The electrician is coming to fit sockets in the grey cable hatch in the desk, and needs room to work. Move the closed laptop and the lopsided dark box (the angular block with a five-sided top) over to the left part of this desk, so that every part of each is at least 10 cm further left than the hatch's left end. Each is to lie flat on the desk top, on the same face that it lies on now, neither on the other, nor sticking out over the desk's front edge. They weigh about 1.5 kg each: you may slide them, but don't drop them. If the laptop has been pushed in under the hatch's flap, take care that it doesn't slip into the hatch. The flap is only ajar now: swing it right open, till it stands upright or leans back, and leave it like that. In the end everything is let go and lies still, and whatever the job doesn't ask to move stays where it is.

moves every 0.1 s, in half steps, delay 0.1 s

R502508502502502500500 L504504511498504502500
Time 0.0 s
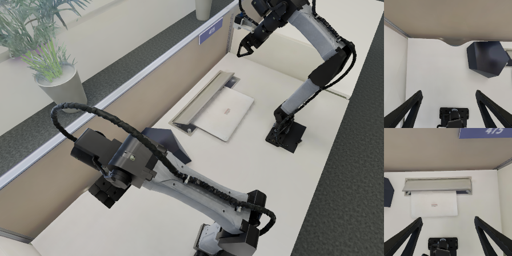C553 R555637454459587528558502581094 L452638311463589526557500582093

R505516507503502503500 L509510523496510501500
R509538514507506506484 L522522552489522502500
R513548523512510511484 L531530574483532504500
R515560534517514516476 L540540601476542507500
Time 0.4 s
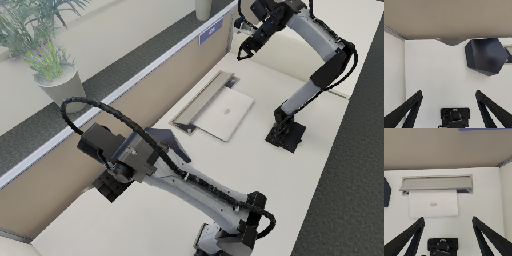C553 R557643454460587527560502580082 L454641316465590526564502577093

R513564544524514522484 L541548615471548510500
R507568553528514522478 L539556623469550510493
R502566556529514525485 L537558623467550511493
R495560560531514527480 L535556622468552516493
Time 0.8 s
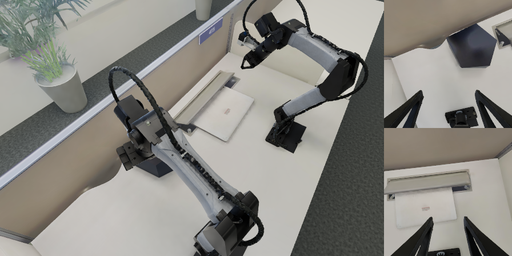C553 R563661458459584537568501573048 L465650339472593523586514549087

R492558564531514527488 L535552624470554518500
R490554563533514528482 L532542626473556519495
R490554565532514530488 L531538630475558519500
R488552565532516530484 L532540628475560519494
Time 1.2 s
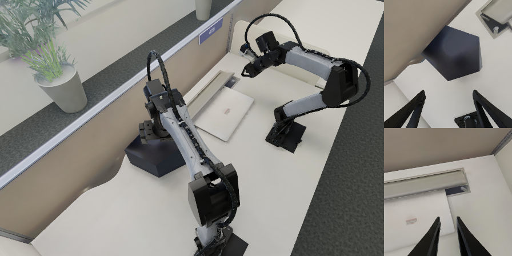C553 R565678464458577547574499568025 L473660361473595517595524518082

R485550568534516530490 L534544626475562519500
R481548570534516530489 L533550620474560517494
R484550574535518528494 L530552615472560516500
R484540572535518528494 L523560591471552512500
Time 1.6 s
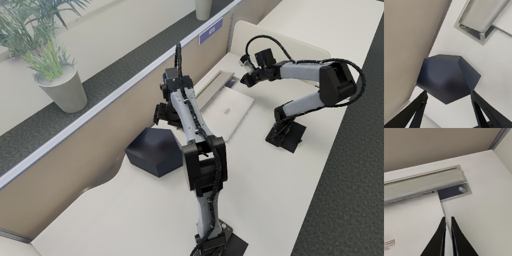C553 R565693469456571555578500562010 L478668380472595516595530488075

R485524570537518526500 L517568565467544509500
R486498565536514524494 L508560530468532505500
R487478559534512522500 L502546511472522504500
R490462547529510518500 L501526494479514502500
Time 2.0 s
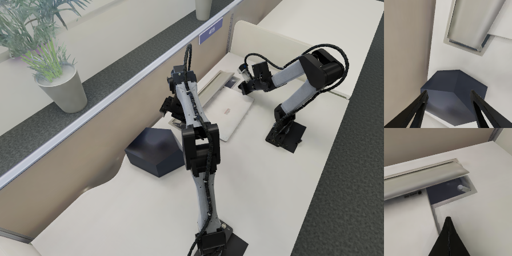C553 R564705475455563563582501557000 L481680394471595510589531465074

R493462533522506513500 L503510488485508503500
R495470522514504509500 L503502488489506502500
R499480514511504506500 L503502488491504502500
R502486511507504506500 L504506491491504502500
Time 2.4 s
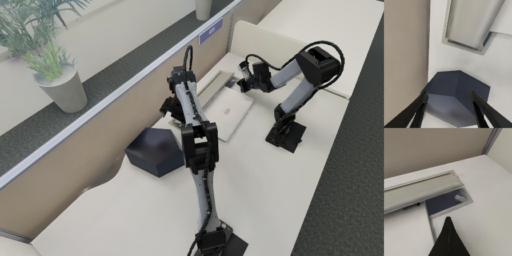C553 R563702478453557568583501556000 L480680394471595509588530462074

R502490509505504505500 L504506491491504502500
R503494507 L504506493494504501500
R502498502 L501504494
L500504498
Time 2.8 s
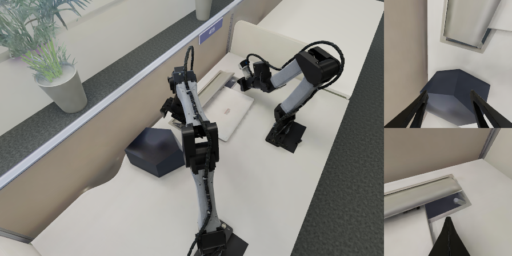C553 R563700480453554570583501555000 L481680393471595507587530460074

L500502498
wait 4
L497514497496498501500
L495528495492496500500
L490556490483494502500
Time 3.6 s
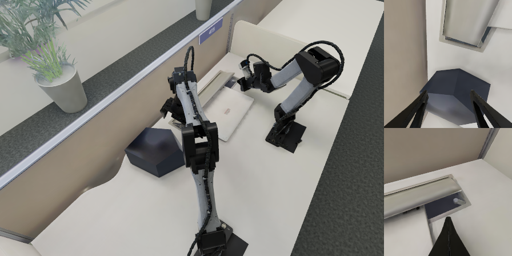C553 R563700480453554570584501555000 L481682393470595505586529459074

L485576483475490503500
R492506509 L480570471477490503500
R484512517 L475554462483490504500
R469518532 L469522444489492506500
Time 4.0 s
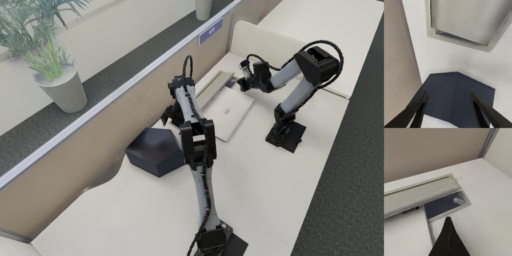C553 R563702479454555569584502555000 L480693390470595493587524457074

R455508549506500501500 L459502436492492507500
R439486563509500504500 L441474414496494507500
R436472568513500505500 L427468376490494506500
R442448559511500506500 L415468346487494505500
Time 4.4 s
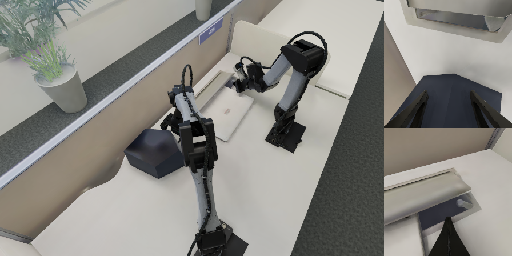C553 R557707486455558568584501554000 L477698382468594491585524453074

R451436547509500504500 L408472337489494506500
R453432537 L413474344491498504500
R442420541507498506500 L417476353495500505500
R431414546509498508500 L419480362495504505500
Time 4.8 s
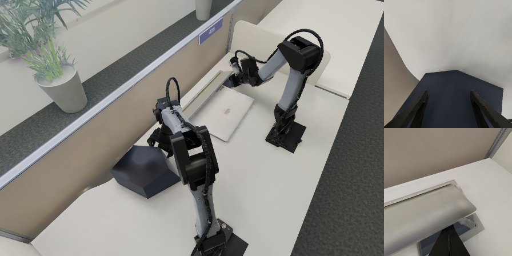C553 R552703492457559569585499553000 L465696360469594488586522454074

R426420547509498508500 L421484364497506505500
R426438547505498505500 L421482364497506505500
R427462546 L419482366496506507500
R433480543 L418482368496506507500
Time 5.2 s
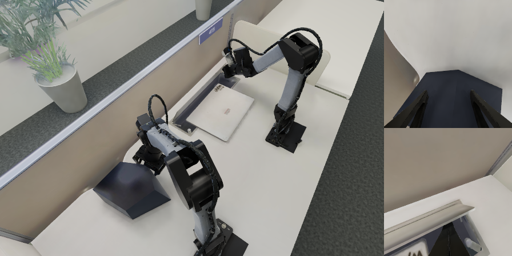C553 R542694500456556570584500554000 L455696341470595490586522454074

R437486537 L417482372496508507500
R462488516 L417482374496510509500
R484486497 L417482372496510509500
R517478467 L417480374498510510500
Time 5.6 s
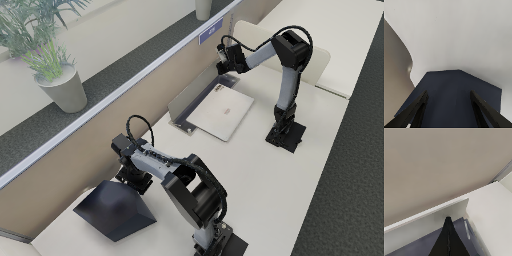C553 R536694504456556570585500553000 L443695322470595491585523453074

R539474443502496500500 L414480375498510510500
R551468433502476492514 L418480380497508512500
R549462443503458486508 L422480389497508512500
R545472452502436474512 L432480408497506512500
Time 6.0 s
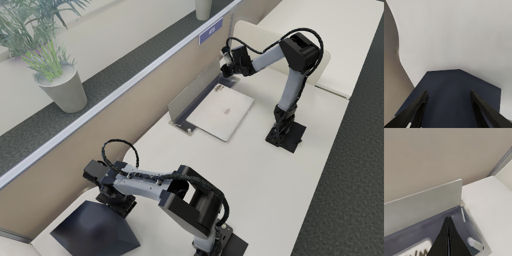C553 R543692496455557569583499556006 L433695306470595492584522451074

R541490443497422465506 L439480423497504512500
R533502431494408460513 L442480436497500512500
R526498428494402460509 L443482441497498512500
R522492429496400462513 L456482460499498512500
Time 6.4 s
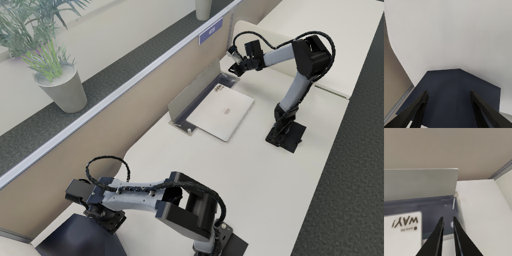C553 R555691492446568550559487580023 L427694296470595493583522449074

R520492427496398462509 L469482475499498512500
R516504424492398463512 L496480511502500509500
R515520423488400463508 L516478540505502505500
R515534421486400462511 L535448536510496500504
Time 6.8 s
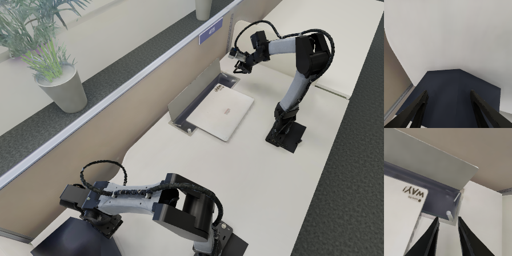C553 R559689488445579527517478596039 L426695295470595492583522448074

R517534422486402462508 L554420524517488498500
R518526424486402462512 L561382491521476496510
R523522429486404462508 L565362475524472495508
R527522432488410461510 L566368467524470491511
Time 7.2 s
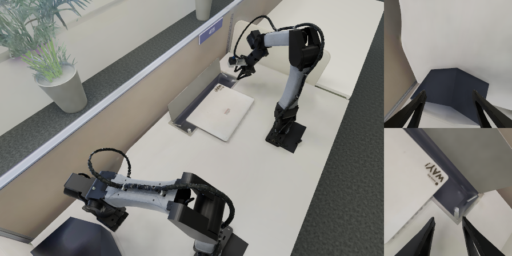C553 R562695483455589503471482594054 L432681297470595496585525453084

R527526432486414462507 L571388466521470486507
R525534434485424464505 L567422476520478484506
R521540441486432468500 L558446486517482485500
R517538448487448475500 L544468493513488488500
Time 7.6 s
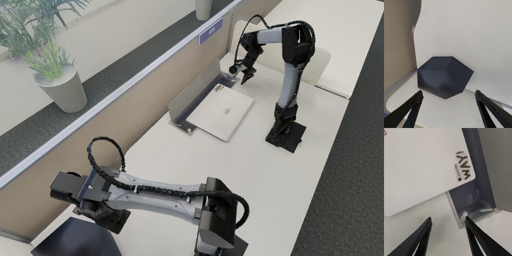C553 R564701477473596488437492578061 L438666292474596499590524465093

R514530456488458481500 L531478500511492494500
R512516464488472487500 L518482502511494498500
R509506467488482491500 L512482503510494502500
R509500469487488495500 L507482504509494504500
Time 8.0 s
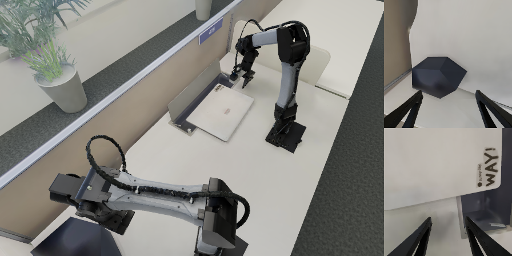C553 R565704476481597486427496569061 L441666291478597499592521466093

R507500467487490495500 L505482503509494504500
R505498466486492497500 L505482503509496504500
R505498466486492497500 L503488503505498503500
R505500468486494497500 L502494502
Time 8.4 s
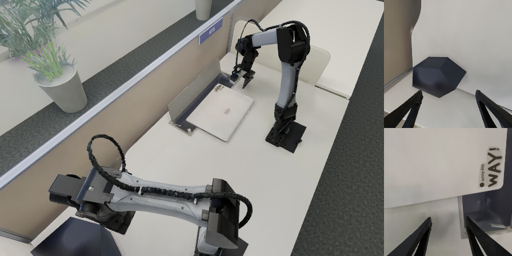C553 R566705476482597485426497567061 L442664292476597502592523469093

R504500474488496497500
R502500482492498498500
R500498490
R499498496
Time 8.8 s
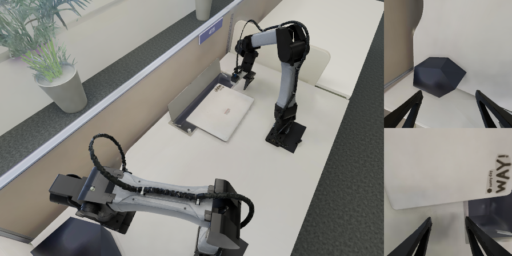C553 R566705472485597480424501565061 L442663292476597503592524470093

hold
hold
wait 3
R494508499498500502500
R492522498497502503500
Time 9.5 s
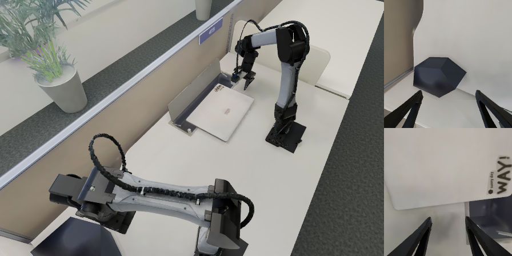C553 R566705472485597479424502565061 L442663292476597503592524470093

R490540498495502503500
R488556497493502505500
R483548492495498503500
R481534486500494502500
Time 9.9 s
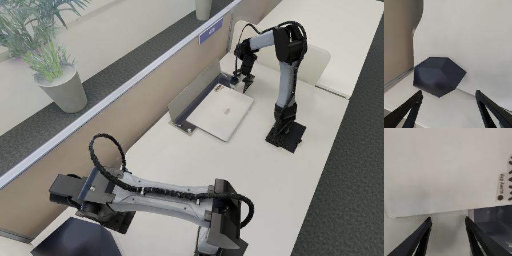C553 R566710470484595475424504565061 L442663292476597503592524470093

R471522463493490505500
R466520439484488507500
R464516419474490509500
R457510395463490512500
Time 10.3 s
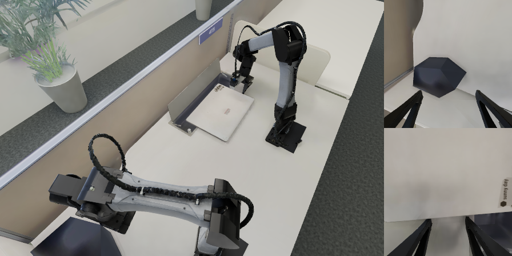C553 R565710470485596477422503563061 L442663292476597503592523470093

R453506387458490513500
R451502379456490515500
R446496380456492515500
R446494380455494517500
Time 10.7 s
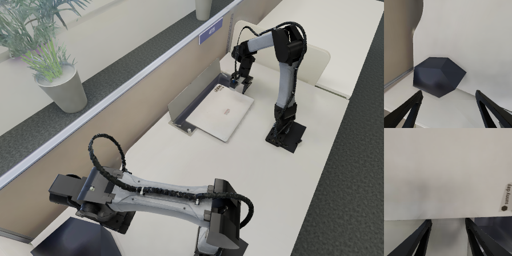C553 R564710468488597478418503557061 L442663292476597503592523470093

R446492380453496517500
R450498381453498517500
R447498376451498516500
R444492371451498518500
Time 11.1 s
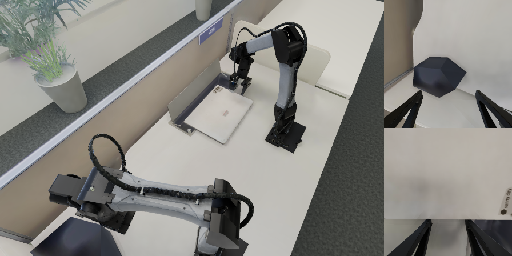C553 R562710466488597477417503556061 L442663292476597502592523470093

R437492364451498520500
R434488359451500520500
R436486359449498520500
R429486356448500522500
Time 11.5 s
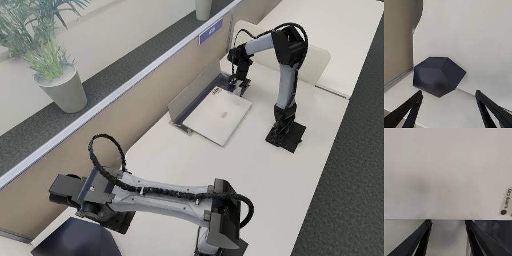C553 R559710462488597477417503556061 L442663292476597502592523470093

R433486357448502522500
R426488349450500522500
R436484361450500522500
R439484364450502522500
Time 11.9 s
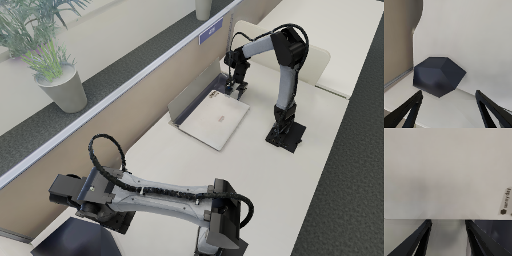C553 R555710455487596476416502555061 L442663292476597502592523470093

R440478368446500523500
R432478359448500524500
R440478368450500522500
R432482359452498522500
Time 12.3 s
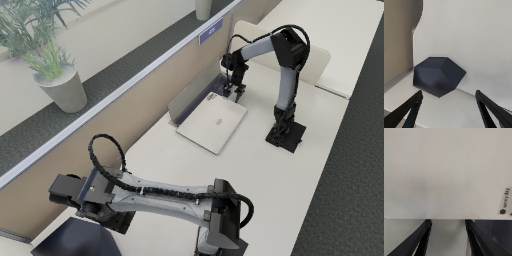C553 R553710452486596475417502555061 L442663292476597502592523470093

R432480359450498522500
R434478361446498523500
R432478359441498528500
R432476359438498530500
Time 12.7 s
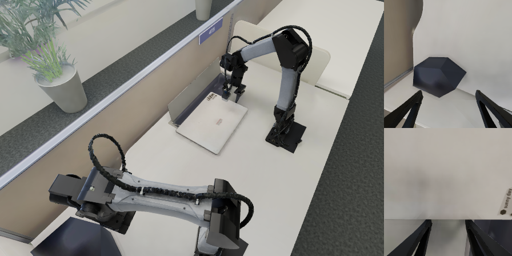C553 R553710453490598482417502556061 L442663292476597502592523470093

R432474359436498529500
R432472359436498531500
R432472359436498531500
R432472359436498531500
R432470359436498531500
R432470359436498531500
R432468359436498531500
R432468359436498531500
R432468359436498531500
R500500500500500500500
hold
R495498493
R495498493
R498488498
R502476502
R490448498498498498510
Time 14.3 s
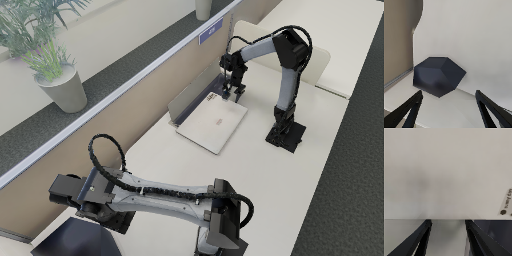C553 R553710452491598482417502556061 L442663292476597502592523470093

R477424493499498494510
R442428473503498488512
R419448450504502480508
R406474435504506474511
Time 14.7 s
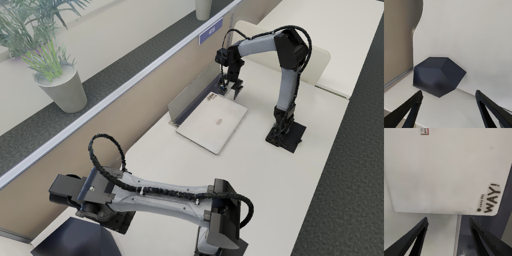C553 R543699449493598482414503550078 L442663292476597502592523470093

R404496434505510468507
R402502440507514467509
R402498444511516468506
R413504448510516472506
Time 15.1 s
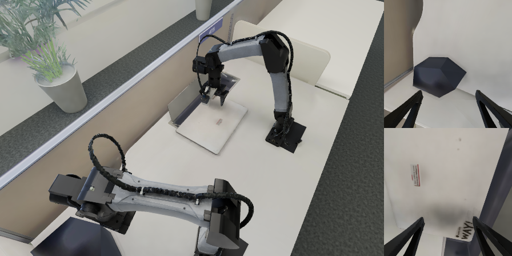C553 R523700435507598482413515548090 L442663292476597502592523470093

R428514454509516475500
R458520468509514479500
R476520480508514483500
R493510496509512488500
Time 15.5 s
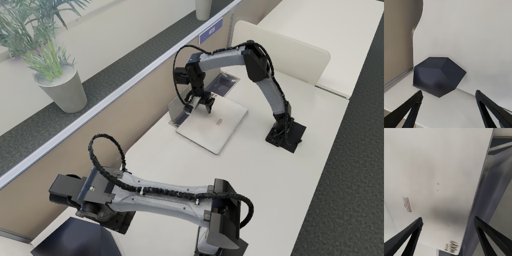C553 R512703427515597483416522550093 L442663292476597502592523470093

R498502508508510493500
R501498513507506495500
R499498514507504497500
R497498514507504497500
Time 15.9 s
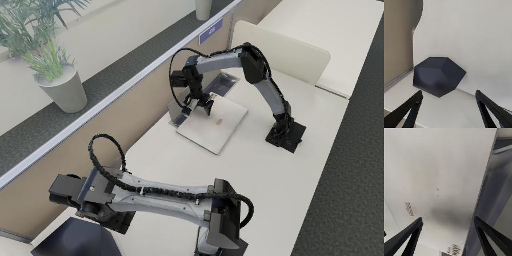C553 R512703426518597483418524552093 L442663292476597502592523470093

R497500514508504500500
R499502512506504499500
R500504508
R499502506
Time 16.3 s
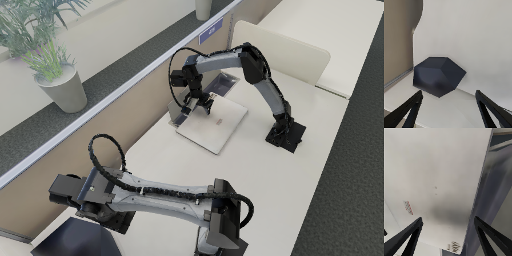C553 R512703427518597486419523554093 L442663292476597502592523470093

hold
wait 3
R498506508
R501510516500498498500
R501524516
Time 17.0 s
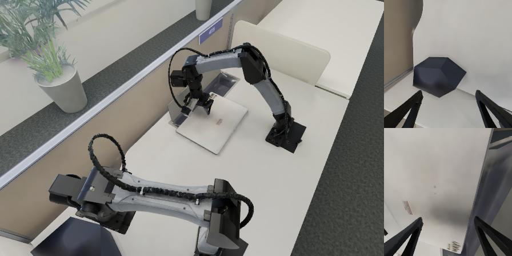C553 R512703428519597486419523555093 L442663292476597502592523470093

R501534515
R505534507498498498500
R511532498497496495500
R523520489492496490500
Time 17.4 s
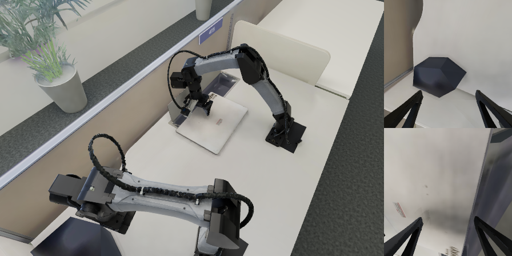C553 R512708429520597486420524555093 L442663292476597502592523470093

R537508481491496486500
R544494477487496483500
R550486470486496479500
R545476471486496481500
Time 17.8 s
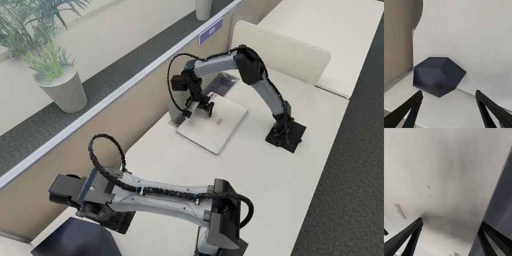C553 R515709428524596485421528555093 L442663292476597502592523470093

R550466468484496480500
R557460465482498478500
R564452461481498473500
R573448454480498471500
R583444448478498469500
R597444439477498466500
R613444430475498464500
R628442421474500462500
R635442415474500460500
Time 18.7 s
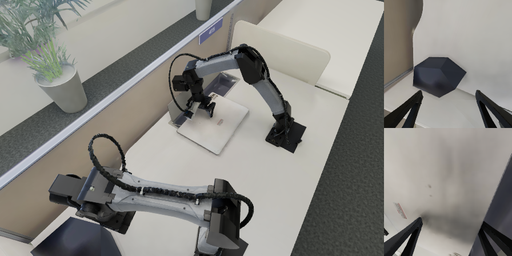C553 R519709427525595484422530555094 L442663292476597502592523470093

R626440417474498462500
R617440421475500464500
R596440433476500468500
R594438434477500466500
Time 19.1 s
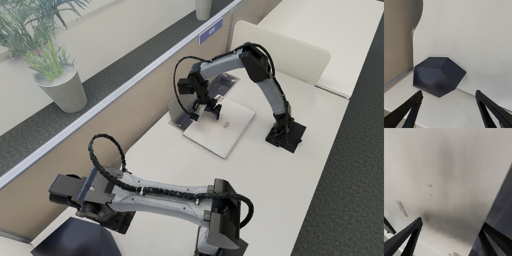C553 R524709424526595484422531555094 L442663292476597502592523470093

R594438434475498464500
R596438435475498462500
R596438435475498464500
R596438435475498464500
R596438435474498462500
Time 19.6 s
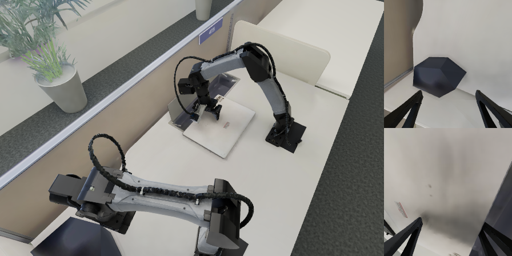C553 R524709424526595484422530555094 L442663292476597502592523470093

R596436435474498462500
R596436435474498462500
R596430435474498462500
R596422435472498459500
R596416433472498459500
R598410433470498457500
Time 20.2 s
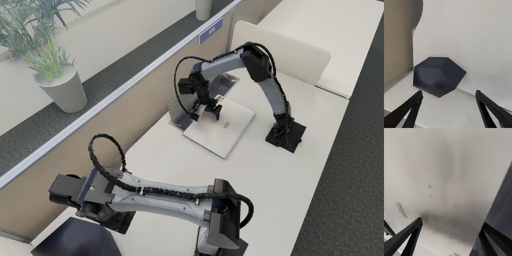C553 R524709423526595483423531555094 L442663292476597502592523470093

R601414432472498461500
R596420435475498466500
R594426436478498471500
R594428434477498473500
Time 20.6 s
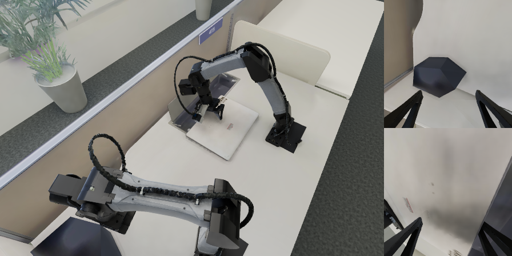C553 R528707420532593481424538554094 L442663292476597502592523470093

R587428439479498473500
R586426441478498471500
R586426441478498469500
R586426441478498469500
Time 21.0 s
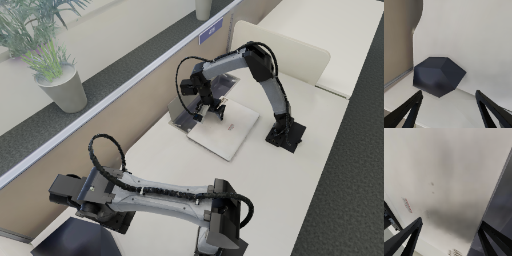C553 R528707420530593481424536554094 L442663292476597502592523470093

R586426441478498469500
R586426441478498469500
R586426441476498468500
R586426441476498468500
R579436446477498473500
R572446452479498475500
R557462461482500480500
R543480470485500486500
R525488481489500494500
R506496493494500499500
R493492503497500503500
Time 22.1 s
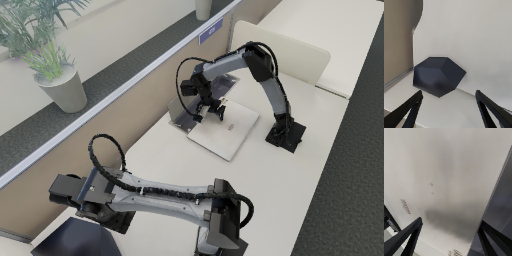C553 R528708420530594481424535554094 L442663292476597502592523470093

R477492511502500511500
R476472515503498513500
R479454520503500515500
R502440527502500519500
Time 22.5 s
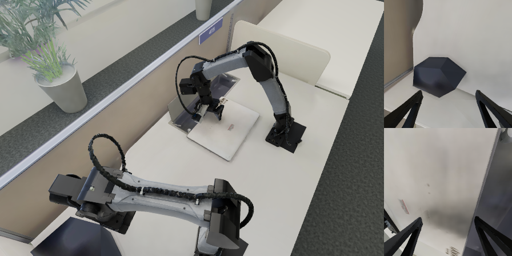C553 R525706422526595482422531555094 L442663292476597502592523470093

R526432532502500521500
R572438546498498528500
R604456557495496534500
R623474565492496539500
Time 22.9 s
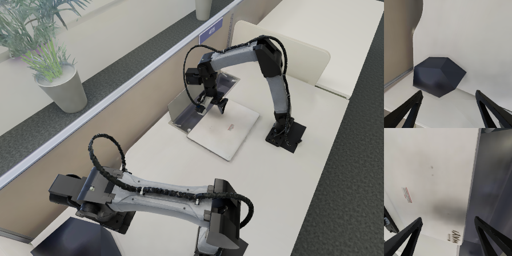C553 R535699429517597482423524559094 L442663292476597502592523470093

R617482566492494545500
R601488561493490550500
R592492557494486548500
R570510546495482542500
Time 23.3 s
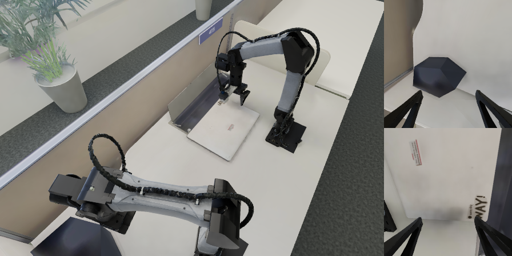C553 R555698440501597478424515563094 L442663292476597502592523470093

R554528536496480536500
R531534519498480528500
R516528512501482525500
R499516506502484519500
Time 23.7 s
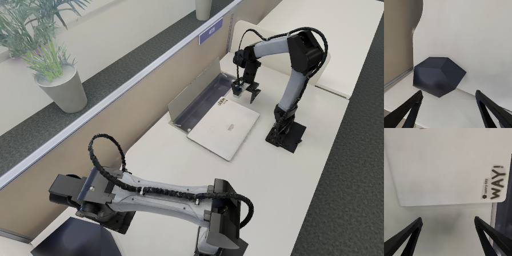C553 R567702447490596475421508561094 L442663292476597502592523470093

R494508501501488515500
R491502496500490510500
R493500492498494510500
R496500491498496508500
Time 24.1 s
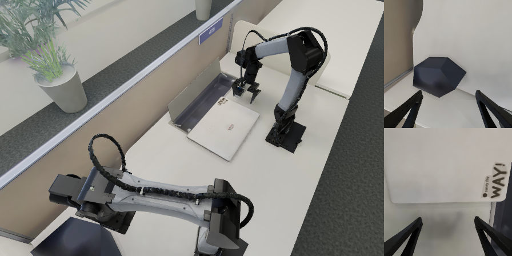C553 R567704448487596476419503558094 L442663292476597502592523470093

R496500491498496508500
R496500491499498506500
R497496495
R498496498
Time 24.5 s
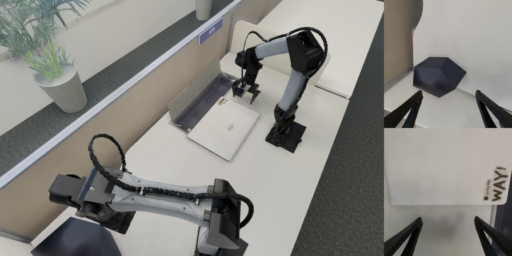C553 R566705447485595474418502557094 L442663292476597502592523470093

R500494500
R500496500
hold
hold
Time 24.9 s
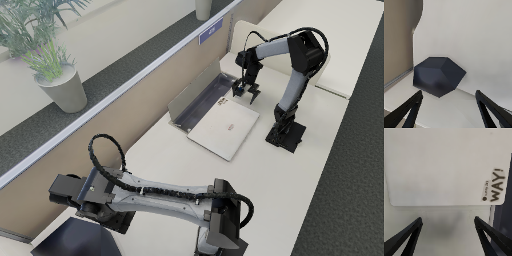C553 R566704447484595475418501557094 L442663292476597502592523470093

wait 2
R500510498498500500500
R499524496
R499542494496500499500
R498554491494500499500
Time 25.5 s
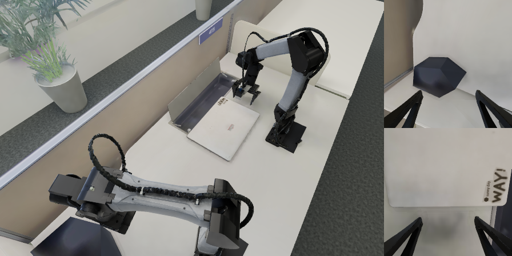C553 R567706446484595475418501557094 L442663292476597502592523470093

R491550486494500499500
R484540480
R477524464489500502500
R478520442481500502500
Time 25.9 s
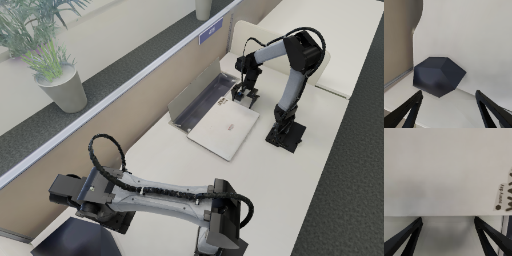C553 R565710445483595473417501556093 L442663292476597502592523470093

R479518428471502504500
R473512408462502506500
R470506401459502508500
R463498396457504511500
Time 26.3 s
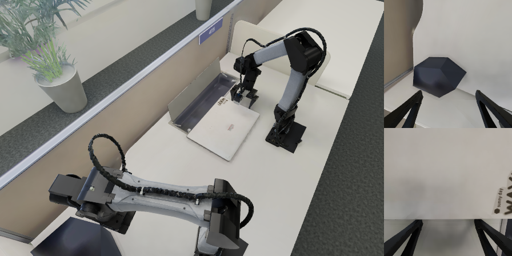C553 R565710444484596476417501556093 L442663292476597502592523470093

R462494393456504513500
R462490392454504513500
R454494373450504514500
R452494373450506514500
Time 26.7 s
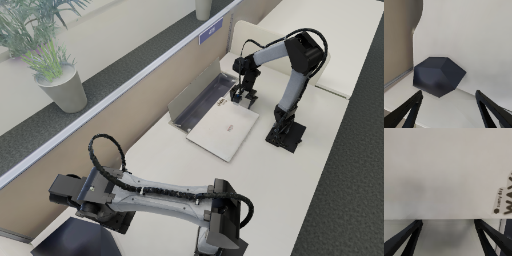C553 R563710442484596477417500556093 L442663292476597502592523470093

R445498365447506517500
R442498363448506515500
R434496359447504519500
R435496355443504518500
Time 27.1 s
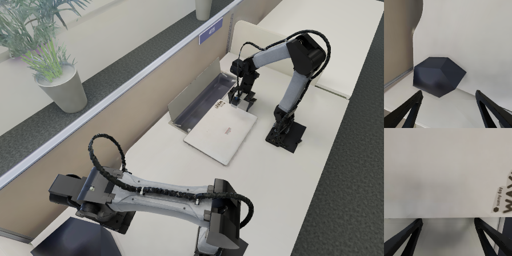C553 R561710440484596478417499556093 L442663292476597502592523470093

R430494352447504517500
R431494354445504517500
R425484353442502522500
R437488364445504517500
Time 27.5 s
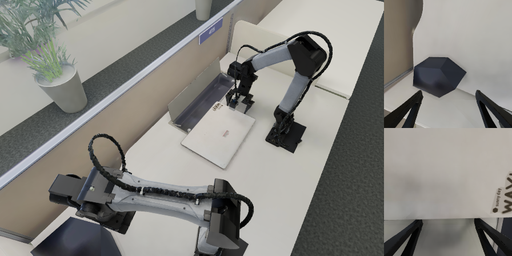C553 R558710436483596478417498555093 L442663292476597502592523470093

R426490349440502520500
R434494363447500517500
R443490375447502517500
R431488364451502518500
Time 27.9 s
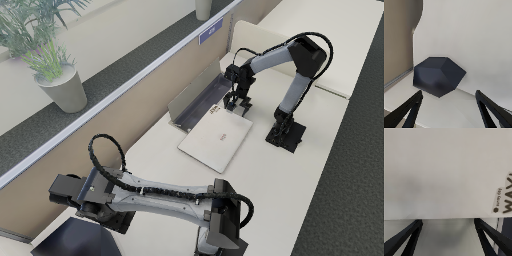C553 R554710429482595475417498556093 L442663292476597502592523470093

R421482356455500519500
R419478356453500520500
R430480370455498517500
R432474371449502520500
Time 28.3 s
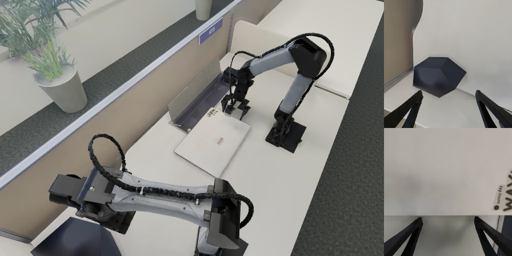C553 R552710427481595475418498557093 L442663292476597502592523470093

R433478375455496519500
R423474365453500518500
R431476375458498515500
R429474384459498518500
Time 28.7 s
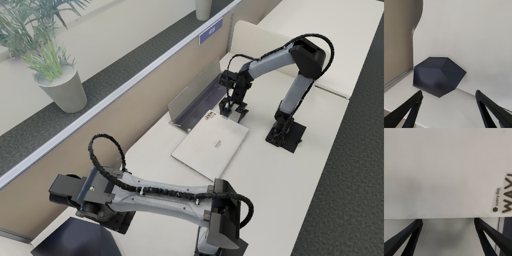C553 R547710419481594472417499555093 L442663292476597502592523470093

R427478392465496519500
R415478383469494520500
R404476377468492524500
R398476378470490526500
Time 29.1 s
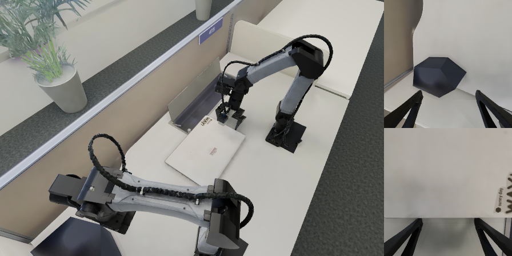C553 R542710408482594470418502557093 L442663292476597502592523470093

R391474378469490528500
R387466377471490529500
R402462397471490529500
R402460395471488529500
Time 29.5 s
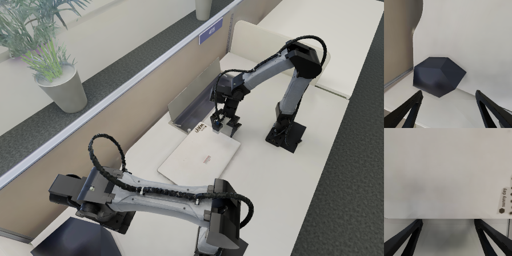C553 R536710399482593469418503557093 L442663292476597502592523470093

R395456391473488531500
R401456401473488531500
R393458391472486533500
R388460384472486535500
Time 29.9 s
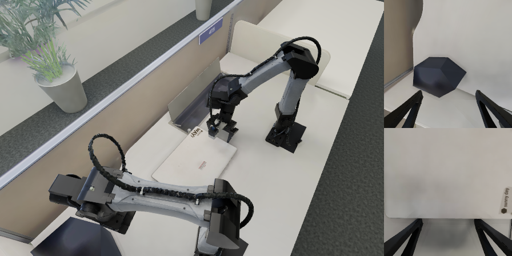C553 R532710392483593469418504558093 L442663292476597502592523470093

R394462393474486537500
R387462388471484539500
R395468399474486535500
R394460393472486537500
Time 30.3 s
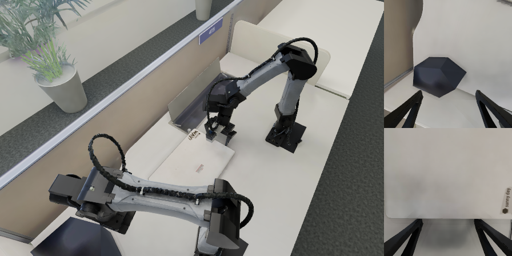C553 R530710388483594470418504557093 L442663292476597502592523470093

R391462390469484538500
R398464404472486537500
R396458394469486538500
R393458389469484540500
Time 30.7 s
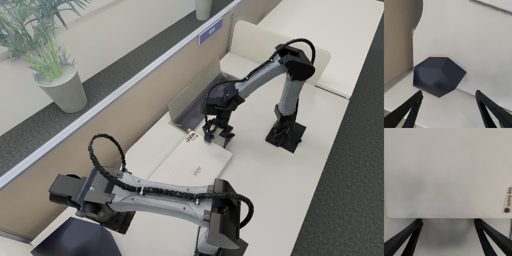C553 R528710385483594469419504558093 L442663292476597502592523470093

R396460402471484539500
R395460391469486538500
R403460401470484536500
R392458385469484538500
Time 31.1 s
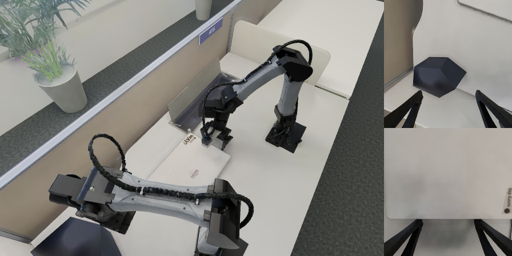C553 R524710381482594469419504558093 L442663292476597502592523470093

R399456392469484538500
R396454383469486538500
R398450386469484540500
R400450393469486538500
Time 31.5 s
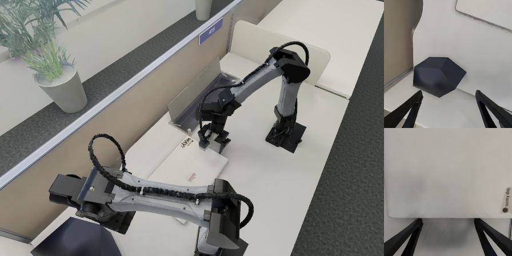C553 R522710378482594469419504558093 L442663292476597502592523470093

R394448383467486540500
R402448393469484540500
R403446399469484540500
R397450388467484540500
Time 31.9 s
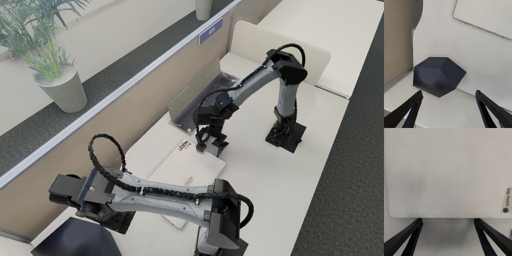C553 R519710374483594469419504558093 L442663292476597502592523470093

R400448393469484540500
R402446395469484540500
R398446386468486542500
R401450391468484542500
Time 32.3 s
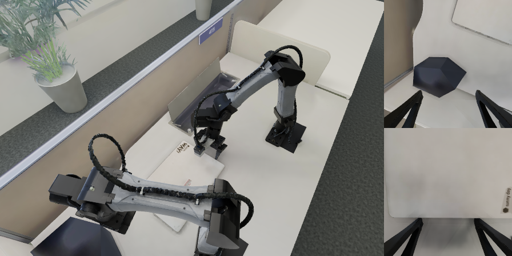C553 R518710371483594469419505559093 L442663292476597502592523470093

R404448395468484542500
R398446384466484542500
R401444389466484542500
R403442391466484542500
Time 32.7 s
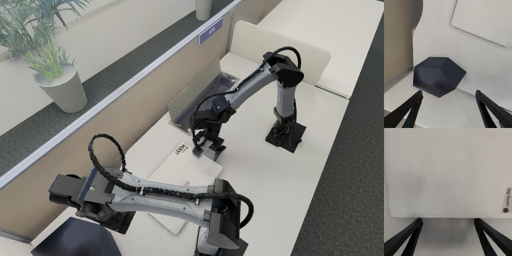C553 R516710368483594469419505559093 L442663292476597502592523470093

R409446401468484542500
R401444389468484542500
R402444387468484542500
R401444389466484544500
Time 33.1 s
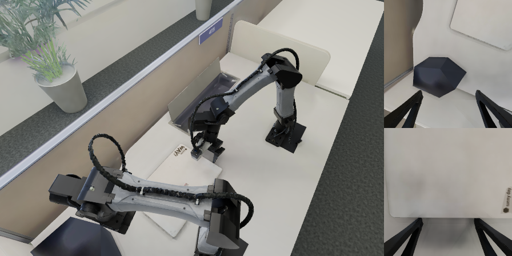C553 R515710367483594469419505559093 L442663292476597502592523470093

R407448398466484544500
R400450386466484544500
R402448387466484544500
R401450389466484544500
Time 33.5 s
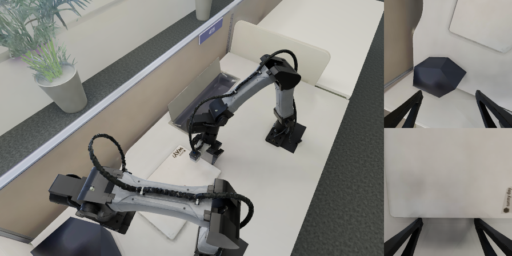C553 R513710365483594469419505559093 L442663292476597502592523470093

R408454396466484544500
R401454382466484542500
R403452383466484542500
R404452385466486544500
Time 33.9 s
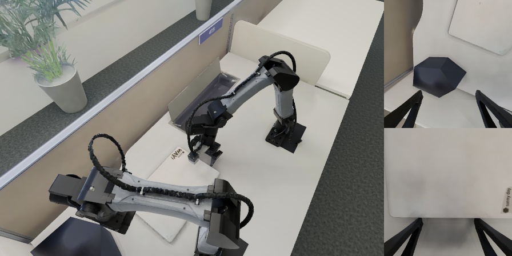C553 R511710362483593469419505559093 L442663292476597502592523470093

R408444386466484546500
R408446394466484544500
R410446395468484544500
R410446395468484544500
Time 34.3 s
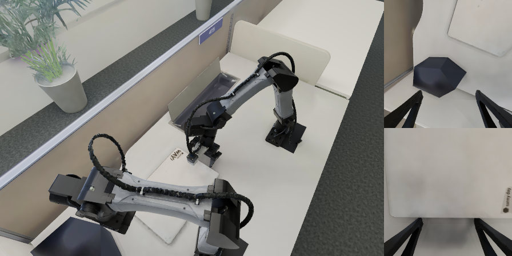C553 R511710362483593469420505559093 L442663292476597502592523470093

R412444397466484544500
R412444397466484544500
R412444397468484544500
R412444397466484544500
R412444397466484544500
R412444397466484544500
R412444397466484544500
R500500500500500500500
hold
R497500495
R497500493
R493500486494498507500
R490502479491496514500
R479496465481494522500
R468488450473490531500
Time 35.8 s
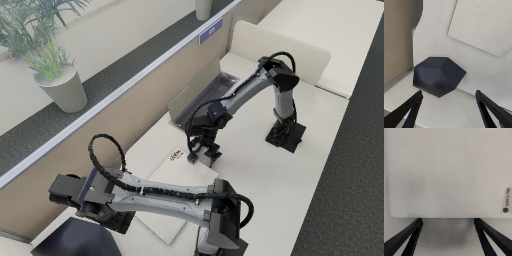C553 R511710362480593468419504559093 L442663292476597502592523470093

R457474433465488538500
R446460419458484544500
R440456409459482540500
R434452400461482539500
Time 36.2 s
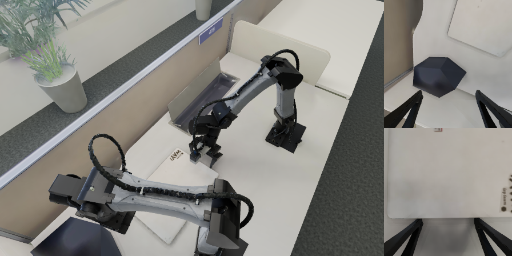C553 R511710361473589462419501559093 L442663292476597502592523470093

R428450390463482537500
R420452380463482537500
R420452380464482535500
R422448377463480537500
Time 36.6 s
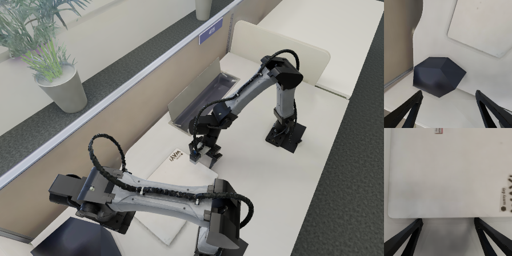C553 R511710361473588462419501559093 L442663292476597502592523470093

R422450387466482536500
R425454385468484536500
R423456383468484534500
R420458378470484534500
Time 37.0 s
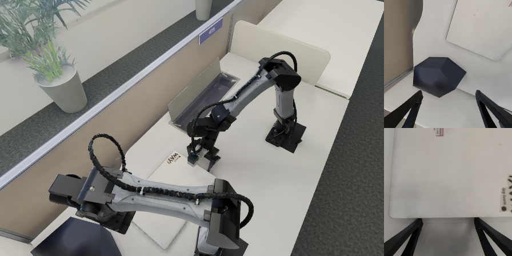C553 R508710357472587460419501559093 L442663292476597502592523470093

R418460378470484532500
R426466388471484531500
R433466395473484529500
R453478424481488520500
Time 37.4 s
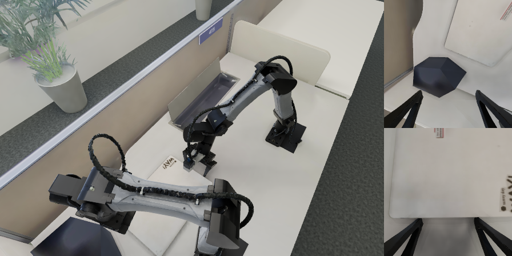C553 R504710351471586458419501559093 L442663292476597502592523470093

R463494433486490515500
R461496443489492514500
R470504457492494510500
R479510467496494507500
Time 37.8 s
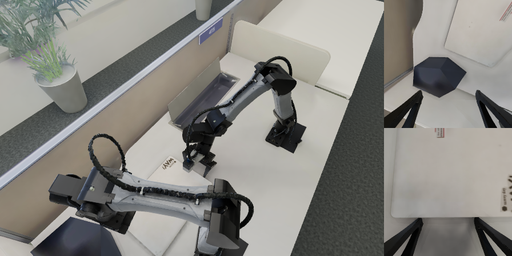C553 R504710351472587459419502559093 L442663292476597502592523470093

R485514474499496504500
R488520481502498500500
R491522486
R494526489504498499500
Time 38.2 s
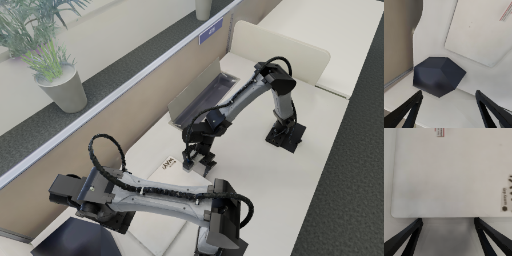C553 R504710351473587459419502559093 L442663292476597502592523470093

R497530493505498497500
R500532498507500495500
R503536503508500493500
R507540506510500492500
R507540506510500492500
R507540506510502492500
R507540506510502492500
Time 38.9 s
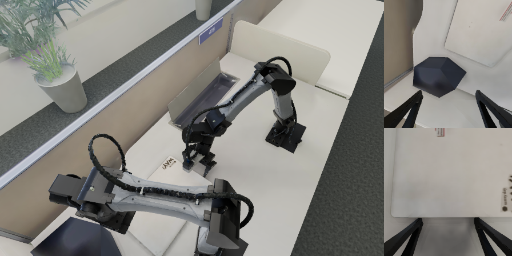C553 R504710351473587459419502558093 L442663292476597502592523470093

R507542506510502492500
R507542506510502492500
R500500500500500500500
R500500500
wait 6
R507492506
R512482513
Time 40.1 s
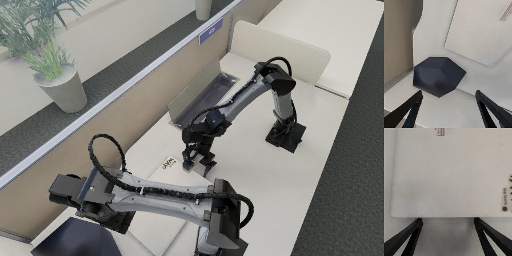C553 R504710351473587460419502558093 L442663292476597502592523470093

R525452528
R534424542
R541384556
R539356557499498506500
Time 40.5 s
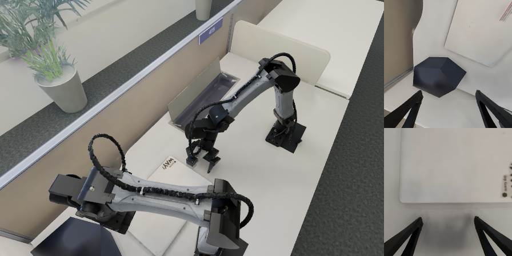C553 R510704357476589461419504559093 L442663292476597502592523470093

R542356554499498506500
R543372548
R532402533
R524424524497496503500
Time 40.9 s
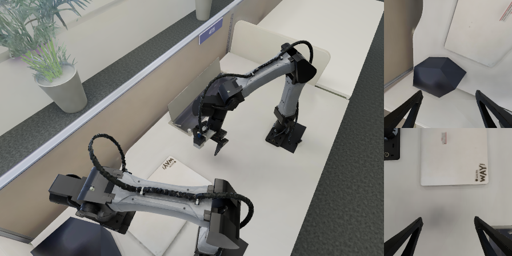C553 R515687365474588461420503560093 L442663292476597502592523470093

R512448511497496503500
R501460504497496505500
R492462498498496510500
R486462497497498512500
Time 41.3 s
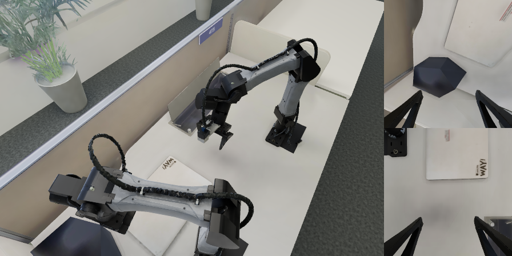C553 R519684368478590461419506559093 L442663292476597502592523470093

R482462496497498514500
R480462496495498513500
R482466496495498513500
R488476497498500510500
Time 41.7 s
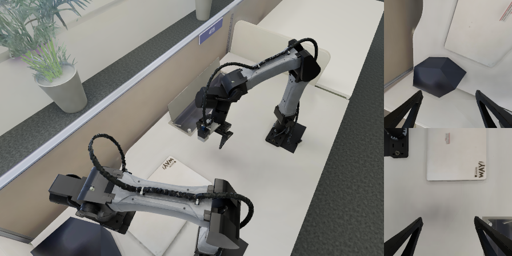C553 R518681367476589460419504558093 L442663292476597502592523470093

R494488499
R495496497
R496500499
R496500499
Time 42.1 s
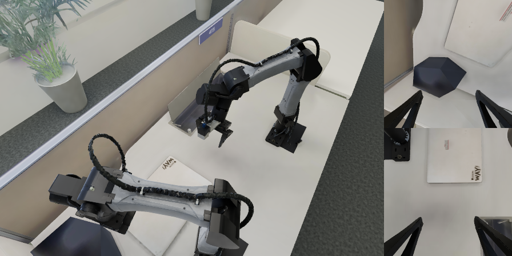C553 R518679367474588460419502558093 L442663292476597502592523470093

hold
hold
hold
hold
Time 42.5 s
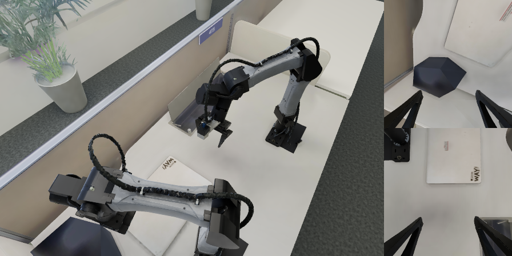C553 R517679367473587459419502558093 L442663292476597502592523470093

hold
hold
hold
hold
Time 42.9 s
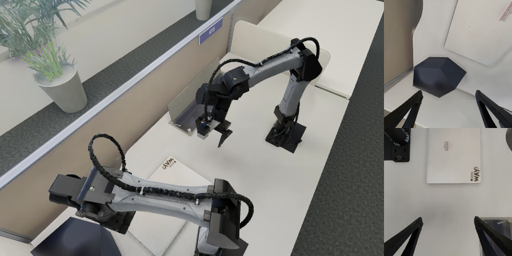C553 R517679367473587459419502558093 L442663292476597502592523470093

hold
hold
hold
hold
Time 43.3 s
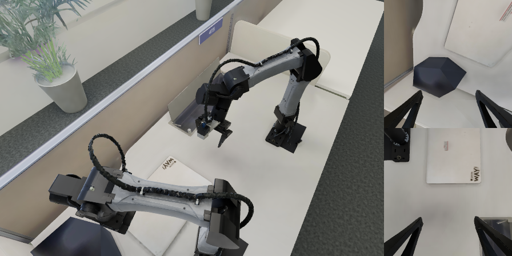C553 R517679367473587460419502558093 L442663292476597502592523470093

hold
hold
hold
hold
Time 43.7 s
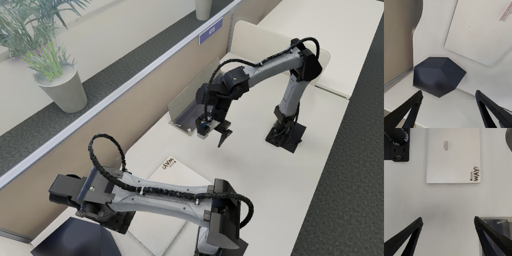C553 R517679367473588460419502558093 L442663292476597502592523470093

done
